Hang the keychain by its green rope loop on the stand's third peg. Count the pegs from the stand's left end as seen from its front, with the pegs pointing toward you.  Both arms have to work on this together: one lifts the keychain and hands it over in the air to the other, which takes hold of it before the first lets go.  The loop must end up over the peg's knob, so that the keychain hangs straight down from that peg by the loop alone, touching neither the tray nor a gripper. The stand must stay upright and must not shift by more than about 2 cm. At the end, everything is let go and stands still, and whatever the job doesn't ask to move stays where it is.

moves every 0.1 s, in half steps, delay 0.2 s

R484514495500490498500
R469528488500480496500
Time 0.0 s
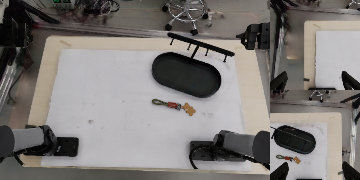C568 R589623340499588548600501500093 L409624343500589546600501498093

R451542481502468492492
R441538480507462490492
R449524489511466489495
R449524493511464489494
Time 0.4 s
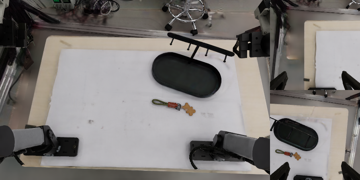C568 R583631336495590542599500510088 L409624343500589546600501498093

R450530495511462489494
R454530495509466491500
R451530493509466489494
R447530493511464489494
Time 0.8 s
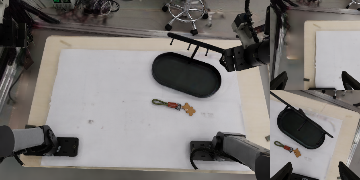C568 R574638333491591541595497530081 L409624343500589546600501498093

R453528493511466491500
R451532493509466491494
R447532493511464491494
R450530495510466493500
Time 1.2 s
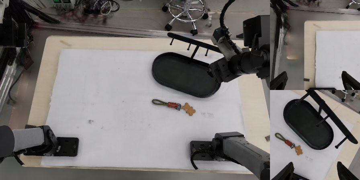C568 R567644329487591539589493546076 L409624343500589546600501498093

R449532493510466493494
R447534493512464493495
R449530493510468493500
R447532493510466493494
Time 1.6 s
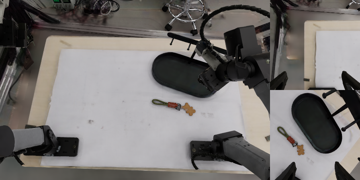C568 R558653326484592535577490563067 L409624343500589546600501498093

R444534495510466495494
R450532495510468495500
R447534493508468496495
R441538494508466496495
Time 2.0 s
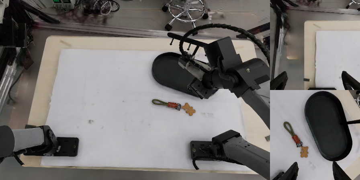C568 R550660322481593532563487577060 L409624343500589546600501498093

R446536495508468496500
R445542493506468494494
R442542496506466494494
R446538495506468496500
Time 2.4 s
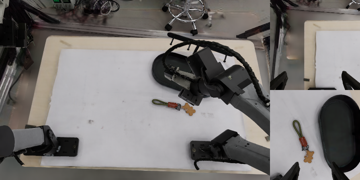C568 R542667319479594528547485587055 L409624343500589546600501498093

R452548495500472492500
R460550498498476492500
R462552498495478490500
R470542498496482492500
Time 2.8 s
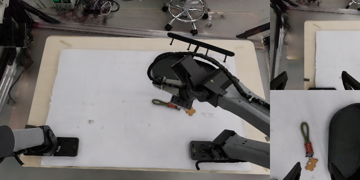C568 R535675317480595523531484594051 L409624343500589546600501498093

R478534501496488494495
R486528505496494494495
R492526504494496492500
R494522502494496494500
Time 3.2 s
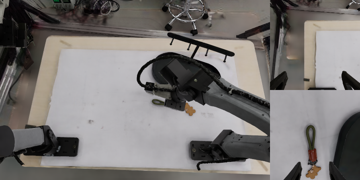C568 R531683316484597517523487596048 L409624343500589546600501498093

R492516502496496494500
R490512505496498496500
R490512505496498496500
R490510507496498496500
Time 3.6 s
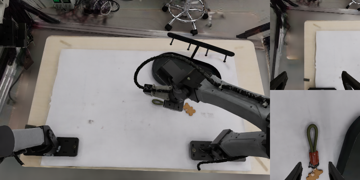C568 R532687316489599512522491597047 L409624343500589546600501498093

R489502509
R487496509
R487492509
R489492509
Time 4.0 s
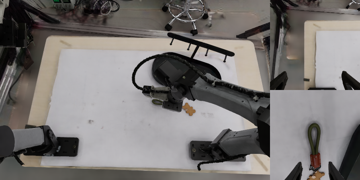C568 R532690315492599509521493597047 L409624343500589546600501498093

R489492509
R488492507
R490494507
R494496502
hold
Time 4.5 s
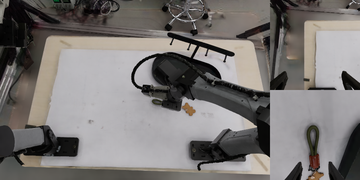C568 R531689316491599509521493597047 L409624343500589546600501498093

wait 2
R496504500
R494506500498500498500
R492510500496500496493
R490512503496500496493
R492510500
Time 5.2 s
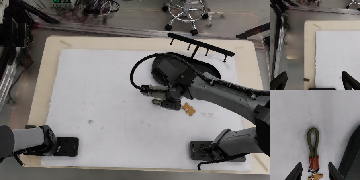C568 R530690316491599509520493598045 L409624343500589546600501498093

R496512500496502496500
R498514500494502496500
R498514500494502496500
R500516498494502496500
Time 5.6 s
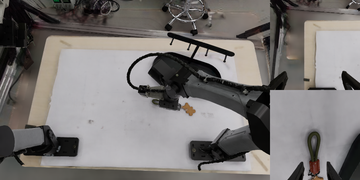C568 R528692317494600507519495598040 L409624343500589546600501498093

R502516498494502496500
R502512498496502496500
R502514498494502496500
R500514498494502496500
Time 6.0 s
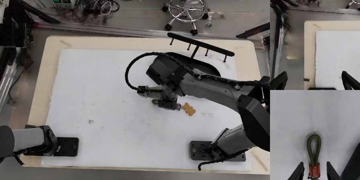C568 R528694317496600504519497598040 L409624343500589546600501498093

R502514498494502496500
R502516498494502494500
R502516498494502494500
R502514498494502494500
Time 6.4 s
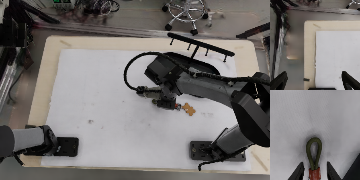C568 R528696317499600502519499598040 L409624343500589546600501498093

R504516496494502494500
R506516494494502494500
R506516494494502494500
R506520494494502494500
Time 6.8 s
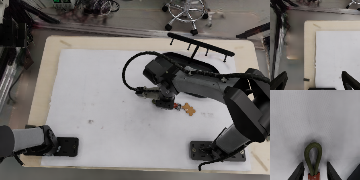C568 R528698317501600499519500598040 L409624343500589546600501498093

R500500500500500500500
hold
hold
hold
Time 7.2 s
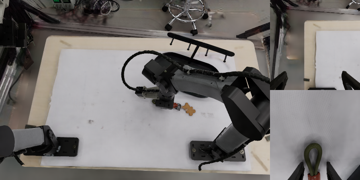C568 R528698317502600498519501598040 L409624343500589546600501498093

hold
R500500500
R500500500500500500460
R500500500500500500460
R504500496498500498483
R504500496498500498487
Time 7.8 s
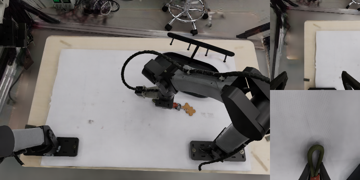C568 R527698318501600499519501598015 L409624343500589546600501498093

R504500496498500498487
R504500496498500498487
R504500496
R504500496
R504500496
R504500496
hold
R502472498 L522500503506508500500
R502444498 L542502503512516499500
R500414498 L560500504516522499500
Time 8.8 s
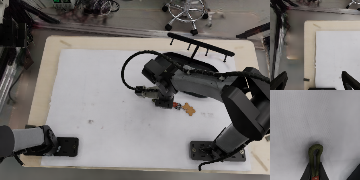C568 R527698318501600499519501598014 L409624343500589546600501497093

R496396500502500506490 L566492506522524497500
R498394494502500506490 L569488512526524496500
R503426490 L549490511520516495500
R501432478497498512490 L555490511522516493500
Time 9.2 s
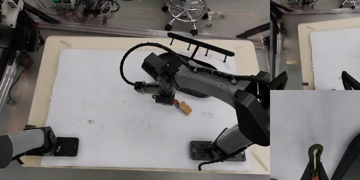C568 R527687318500600500518500598014 L418626343506586550599502485093

R496430468497498522490 L563490508523520491500
R490422467500498530490 L570492504523522491500
R482420465502498538490 L580486499527526488500
R477428459501496542490 L584484499529528486500
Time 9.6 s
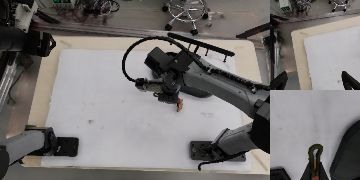C568 R527676316495600501518500598014 L427627343513582556596503474093

R478446465498496536490 L570486500525522486500
R480456461498496538490 L572484496525524484500
R477460459499496542490 L578484491527526482500
R478466465498496538490 L568486490523522485500
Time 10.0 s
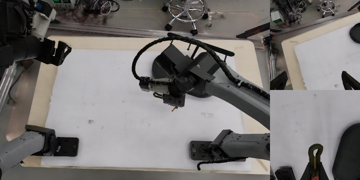C568 R525665311476597503516500599014 L439627341525575561591503459093

R470456470503496544490 L573482484523524483500
R464454472503496546490 L575480479525526480500
R468462476501498542490 L565484480521522483500
R464454472503498546490 L567484474521526481500
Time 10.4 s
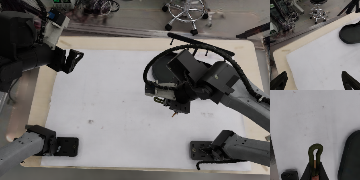C568 R524661304461592503513503599014 L450628337537568563585503447093

R462450470503498550490 L570480470523528477500
R466454474503498544490 L560484472519524479500
R464446474503498546490 L564482464519526477500
R460442472501498550490 L566478460520528475500
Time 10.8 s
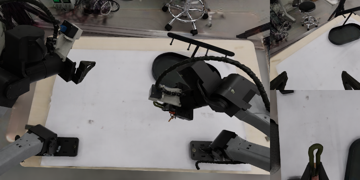C568 R522656299444583504511503599014 L460630331551560561576502435093

R464452476501498544490 L556480465517524477500
R464444474503498548490 L555478455516526475500
R462438474503496552490 L557476450518528473500
R467444478503496546490 L549482455515524475500
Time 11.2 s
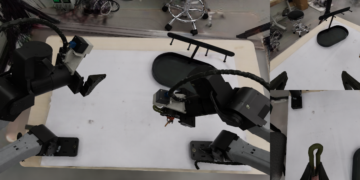C568 R519651294430572504510503599014 L469631324564552557566502425093

R466436476503498550490 L549480449514526473500
R462428472503496552490 L549476445514528471500
R467440478503498546490 L541480451513524475500
R469432478503498548490 L539480444512528473500
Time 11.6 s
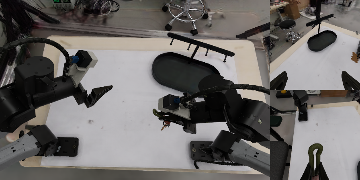C568 R517646289418557504507503600014 L475631316576542550554501416093

R469424478505500554490 L538478438512530469500
R473430482505500548490 L531480446508526473500
R473422484505504552490 L530478436508528471493
R473416484505506556490 L528476430508530469493
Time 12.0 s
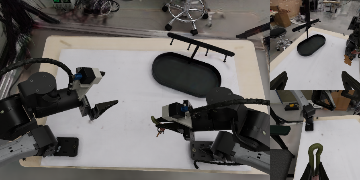C568 R514641283409541501502503600014 L481633306586533539541501409093

R477424487505506550490 L522480441506526472500
R479418491505508552490 L518478437506528472485
R479412491505508556490 L516478431506528468485
R484420495505508550490 L512478437504526472492
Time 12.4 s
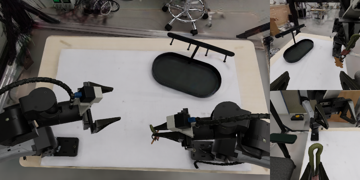C568 R511637277403525497498502600014 L485634296594523526526501403083

R490430505502508540490 L514478435502528472480
R495436516500512530490 L513474443502524472480
R499446516499510524490 L512478439502524472489
R501456512499508520490 L521476453501518476493
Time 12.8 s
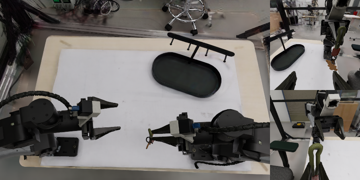C568 R508632274401512497497499600014 L487635286598514512512501401058

R501460512499506520490 L529470478501508478494
R501460510499506518490 L534470492499502482500
R500464506501504516490 L532476498499500486500
R500472506501504512490 L524476497499500486500
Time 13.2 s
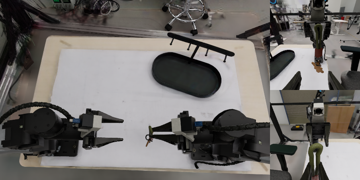C568 R508630275400508499499500600014 L491636278600507500500501400047

R500480504501502510490 L520474497499500486500
R500488502 L518478497499500488500
L518480497499502490500
R500504500 L518482497499502490500
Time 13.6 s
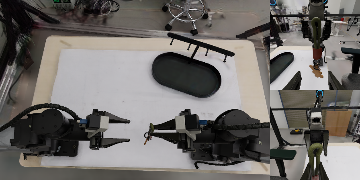C568 R508626275400502501501500600014 L495635277600505500500501400047

R500508500 L512482497499500490500
R500508500 L506480498499500490500
R500506500 L502480500499500490500
R500504500 L502482502500500492500
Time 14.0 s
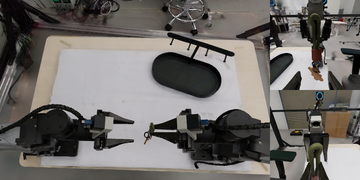C568 R508626275400500501501500600014 L497635277600504499499501400047

L502486502500500494500
R500504500 L500488500
L500490500
L500492500
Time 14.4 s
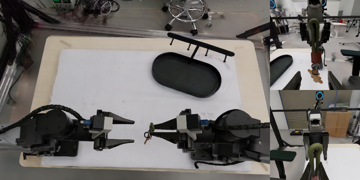C568 R508626276400501501501500600014 L497634276600502499499501400047

L500494500
hold
hold
hold
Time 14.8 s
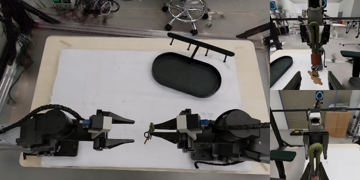C568 R508626276400501501501500600014 L497633276600500499499501400047

hold
hold
hold
hold
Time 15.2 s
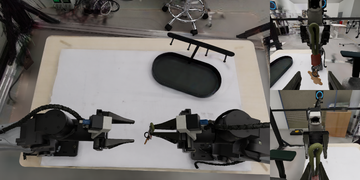C568 R508626276400501501501500600014 L497633276600500499499501400047

L512500499
L524502499
L538504498
L542496495
L538482496500498492500
L528468498501498488500
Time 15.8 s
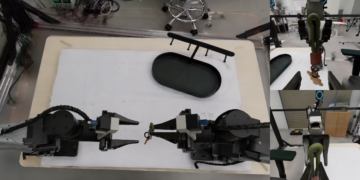C568 R508626276400501501501500600014 L501637276600505498498501400047

L522464501501498486495
L520462501501498486495
L520470499501500490500
L520474499500500492500
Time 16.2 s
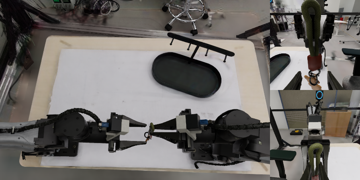C568 R508626276400501501501500600014 L506639276600505499499500400044

L520476499500500492500
L522478497500500492500
L516478497502500494500
L510476499502500494500
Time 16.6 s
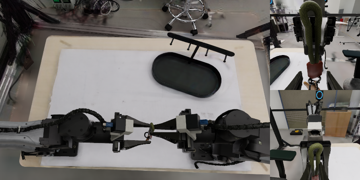C568 R508626276400501501501500600014 L509638276600504499499500400042

L504474500502500492500
L504478500502500494500
L504482500
L504484500
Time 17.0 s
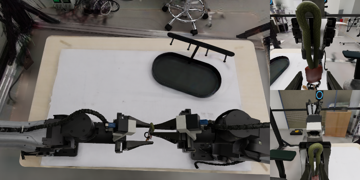C568 R508626276400501501501500600014 L510638275600504498498500400042

L502486500
L502490500
hold
hold
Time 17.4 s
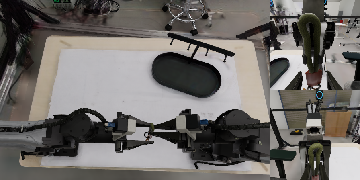C568 R508626276400501501501500600014 L510636275600502499499500400042

hold
hold
hold
L500502500500500500460
L500502500500500500460
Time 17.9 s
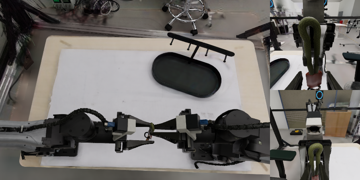C568 R508626276400501501501500600014 L510635275600501499499500400042

L500502500500500500480
L500502500500500500481
L500502500500500500481
L500502500500500500481
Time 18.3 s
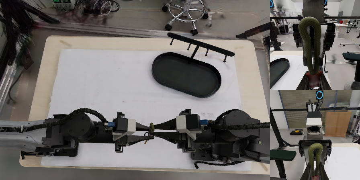C568 R508626276400501501501500600014 L510635275600501499499500400019

hold
hold
R500500500500500498534
R500500500500500498534
R500500500500500498525
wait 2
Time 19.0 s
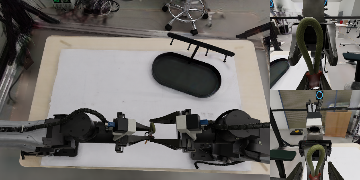C568 R508626276400501501501500600045 L511635275600501499499500400019

hold
R524496499
R550496499
R570474498
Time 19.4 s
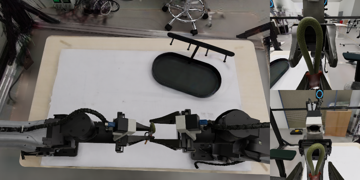C568 R508627276400503501501500600046 L511635275600501499499500400019

R573458489
R557462482500492496500
R539456478498488494500 L509508513500492500490
R523450477498486492500 L522514529500484500490
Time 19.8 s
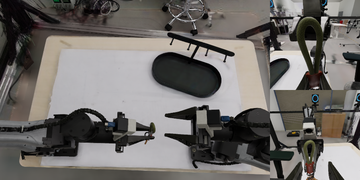C568 R518621278400499507507499600046 L511635275600501499499500400019

R513448477498486494500 L526518534500480502490
R503472482498488494500 L535522550500472502490
R497500486496490494500 L542514564500466498490
R495514490496492494500 L546508567502464496490
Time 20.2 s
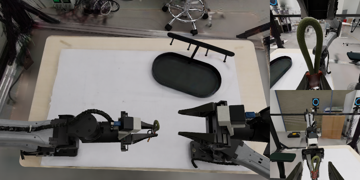C568 R523610277400498506506499600046 L513639278600504505505500400019

R496510494498494496500 L549500573502460494490
R496508494498496496500 L549492581503458490490
R496506496 L547490579503458490490
R496506498 L547498581502458492490
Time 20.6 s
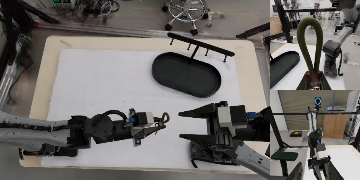C568 R523610276400500503503500600046 L520646286598508520520502402019

L547500581502456492490
L545500579502458492490
L545508581502456494490
L543510584502456496490
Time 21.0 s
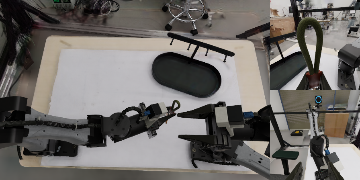C568 R523611276400501502502501600046 L529649296592507539539503408019

L541512580502458496490
L539516582502458498490
L541520582500456498490
L539522578500458500490
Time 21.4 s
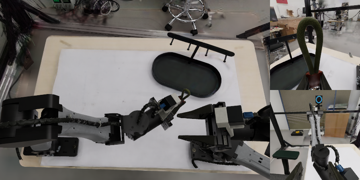C568 R523611275400501501501501600046 L536652306583505556556504417019

L539526578500456502490
L537532582500456504490
L535536578498458504490
L533546580498458508490
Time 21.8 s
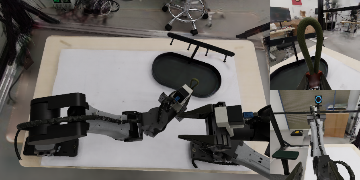C568 R523611276400501502502501600046 L545654316570503571571503430019

L531552578497458510490
L531552574497460510490
L516546557497470510490
L507548550497476510490
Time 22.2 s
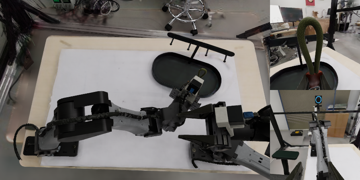C568 R523611276400501502502501600046 L552657326555502583583503444019

L505546546496482508490
L509544546496486506490
L506544540496488506490
L504542534496490506490
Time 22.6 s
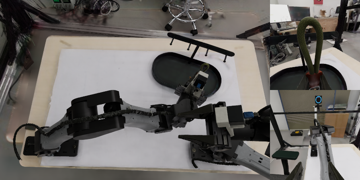C568 R523611276400501502502501600046 L555661332546502589589504454019

L506536530496492506490
L506534528496492506490
L504534528496492506490
L504536528496492506490
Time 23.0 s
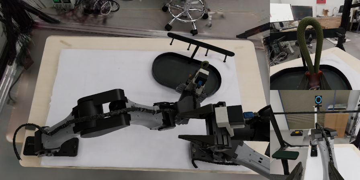C568 R523611276400501502502501600046 L556664336543503590590504457019

L504538526496494506490
L501534522496494506490
L499530516496496506490
L499526514496496506490
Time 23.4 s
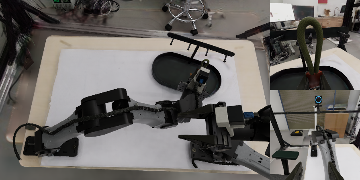C568 R523611276400501502502501600046 L557665338541503591591504459019

L499524512496496506490
L499524512496496506490
L499524512496498506490
L499522512496498506490
L499518510
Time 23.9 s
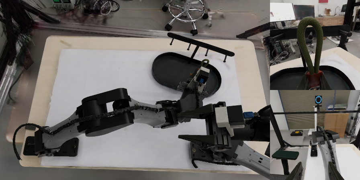C568 R523611276400501502502500600046 L557666338540503592591505460019

L500510504
hold
L502498498
L502496498
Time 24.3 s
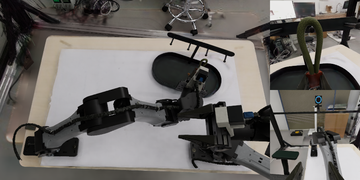C568 R523611276400501502502500600046 L557669340539506592592507461019

L502498498
L502498498
hold
L502496498
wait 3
L504498502502500498490
L506496508502498496490
L511498513502498494490
L511500519502496494490
L510502525502496494490
L506500528502496494490
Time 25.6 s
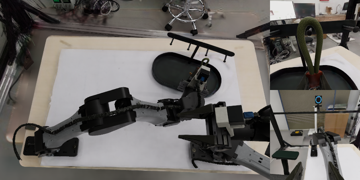C568 R523611276400501502502500600046 L559668341539504592592505461019

L504502528502496494490
L504500528502496494490
L506500526502496494490
L505502524502496494490
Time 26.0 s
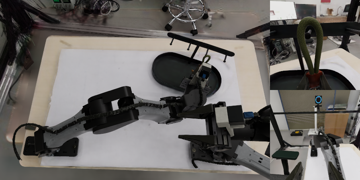C568 R523611276400501502502500600046 L560668344537503593593502463019

L506502526502496494490
L506504526502496494490
L501502520
L501506518
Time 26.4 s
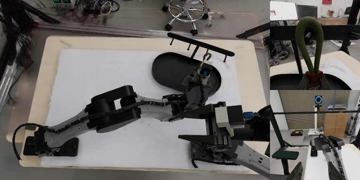C568 R523611276400501502502500600046 L562668347536501593593500464019

L501508518502496498490
L501508518
L497516516
L493520512500496504490
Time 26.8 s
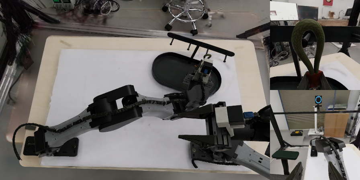C568 R523611276400501502502500600046 L563668348535500594594498465019

L493516510
L495510510
L495506508
L495506508
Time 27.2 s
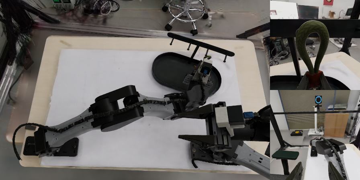C568 R523611276400501502502500600046 L564670349535500594594498465019

L495506508
L495506508
L495504508
L494502506
L496500504
hold
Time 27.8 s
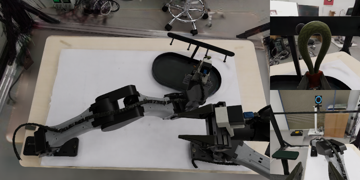C568 R523611276400501502502500600046 L563671350534500594594499466019

hold
hold
L498500494498502502490
L495500490
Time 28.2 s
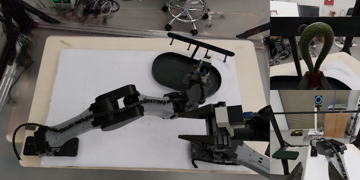C568 R523611276400501502502500600046 L563671350534500594594499466019

L491500483498504504490
L489496477498504506490
L488482471498506504490
L490468467498506504490
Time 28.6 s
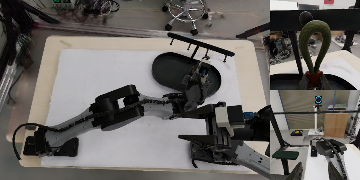C568 R523611276400501502502500600046 L562674350534501594594501466019

L496452472
L500438472500506494490
L500442472500506496490
L496450474500506498490
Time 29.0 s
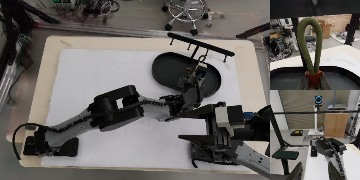C568 R523611276400501502502500600046 L559676348534504594594505465019

L494452472
L494452470500506498490
L496452474500506496490
L501450478500504496490
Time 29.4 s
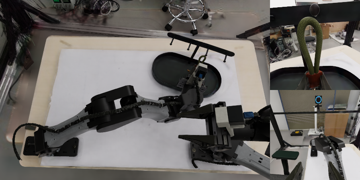C568 R523611276400501502502500600046 L558675346535504593593505464019

L503454484500504494490
L503458486
L501460486
L501460486
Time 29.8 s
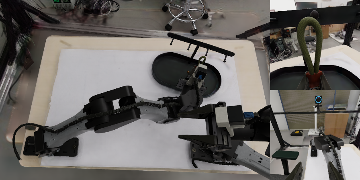C568 R523611276400501502502500600046 L558673345536504593593506464019

L503462488
L504474492
L502494496
L498508500
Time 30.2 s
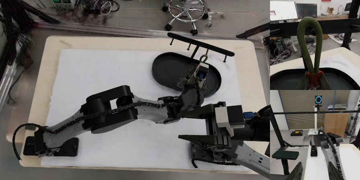C568 R523611276400501502502500600046 L558669344537504593593505463019

L498512500
L498510502
L500504502
hold
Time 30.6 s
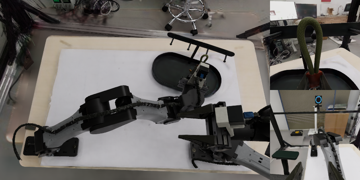C568 R523611276400501502502500600046 L558668343537504593593504463019

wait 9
L502502502
L504502504
L506504506502500500490
L508502507502498498490
L511502511
L511508513
L507516512
L503520510
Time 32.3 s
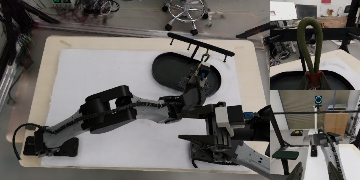C568 R523611276400501502502500600046 L559666343537502593593502463019

L501520510
L501518510
L501518510
L498516508
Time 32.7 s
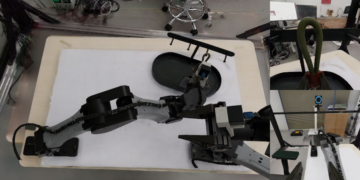C568 R523611276400501502502500600046 L560666344537502593593501463019

L498508506
hold
hold
hold
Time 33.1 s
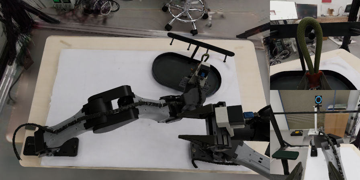C568 R523611276400501502502500600046 L560668345536503593593502463019

hold
hold
L502500502500500498490
L502500504
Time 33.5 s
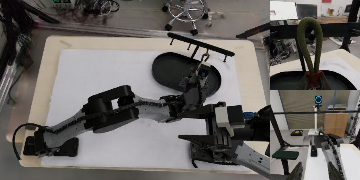C568 R523611276400501502502500600046 L560668345536503593593503463019

L504500508500498496490
L505502512
L505502514502498496490
L505504516502498496490
L507504518502498494490
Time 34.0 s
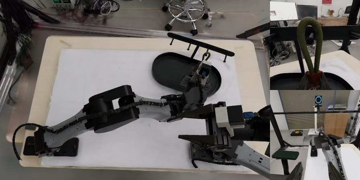C568 R523611276400501502502500600046 L561667346536502593593501464019

L507502518502496494490
L505498512502498494490
L505500510
L503504510
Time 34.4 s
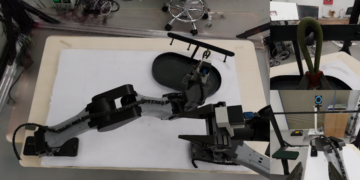C568 R523611276400501502502500600046 L562668349535501594594500465019

L503506510
L500512506500498498490
L500514504500498500490
L500510500
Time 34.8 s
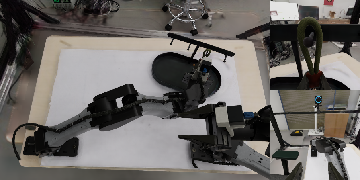C568 R523611276400501502502500600046 L562669350534500594594499466019

L498506500
hold
hold
hold
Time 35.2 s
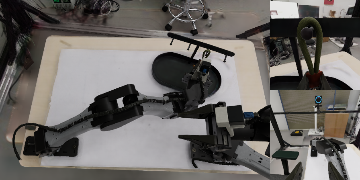C568 R523611276400501502502500600046 L562671350534500594594500466019

L498500500500500498528
L498502500500500500528
L498502500500500500523
L498504500
L498506500
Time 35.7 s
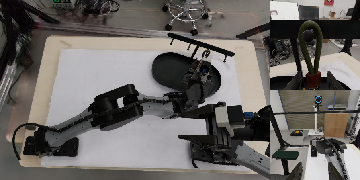C568 R523611276400501502502500600046 L562670350534500594594499466045

L498506500
L493506486498502504500
L488506475496504508500
L483498455497508510500
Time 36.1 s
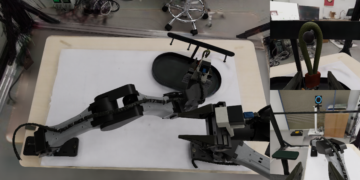C568 R523611276400501502502500600046 L562670350534500594594499466046

L484472443498510506500
L490440436500510500500
L498420442502510494500
L497422454502508492500
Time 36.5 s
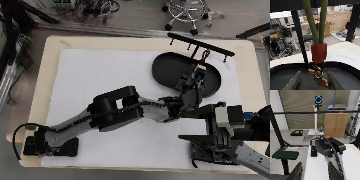C568 R523611276400501502502500600046 L558679346535506593593508464046

L494436466500508494500
L494448470500506496500
L494452474500506496500
L496452474500504496500
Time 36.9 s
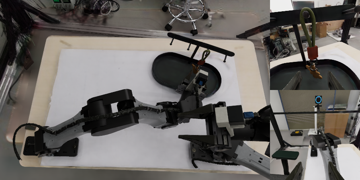C568 R523611276400501502502500600046 L557674339539506592591508460046

L496452472500506496500
L498450470500506494500
L501452476500506494500
L501452484500504494500
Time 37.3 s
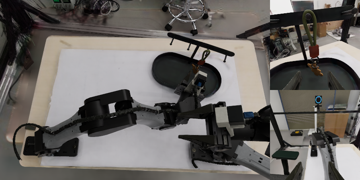C568 R523611276400501502502500600046 L556673337540507591591509459046

L501456488500502494500
L501458488500502494500
L501460488502502494500
L501458488502502494500
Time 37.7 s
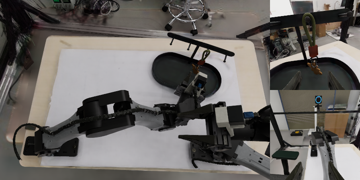C568 R523611276400501502502500600046 L556672336541507591590509458046

L501462490502502494500
L502474494
L500492498
L500508500
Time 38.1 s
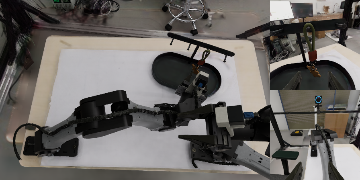C568 R523611276400501502502500600046 L556667335542505591590507458046

L500510500
L500510500
L500510500
L500510500
L500508500
L500508500
L500508500
L500508500
L500508500
L500508500
L500508500
L500508500
L500508500
L500508500
L500506500
L500508500
L500506500
L500504500
hold
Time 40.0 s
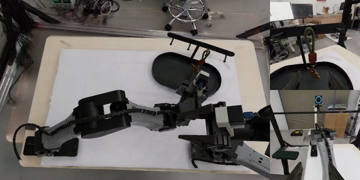C568 R523611276400501502502500600046 L556666334542505591590507458046

hold
hold
hold
hold
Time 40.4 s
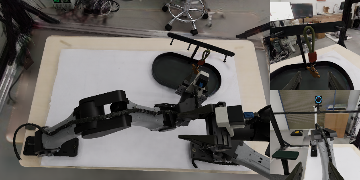C568 R523611276400501502502500600046 L556667334542505591590507458046

hold
hold
hold
hold
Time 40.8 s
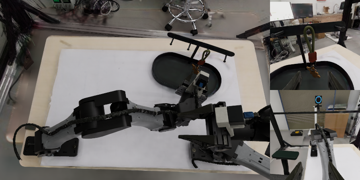C568 R523611276400501502502500600046 L556667334542505591590507458046

done
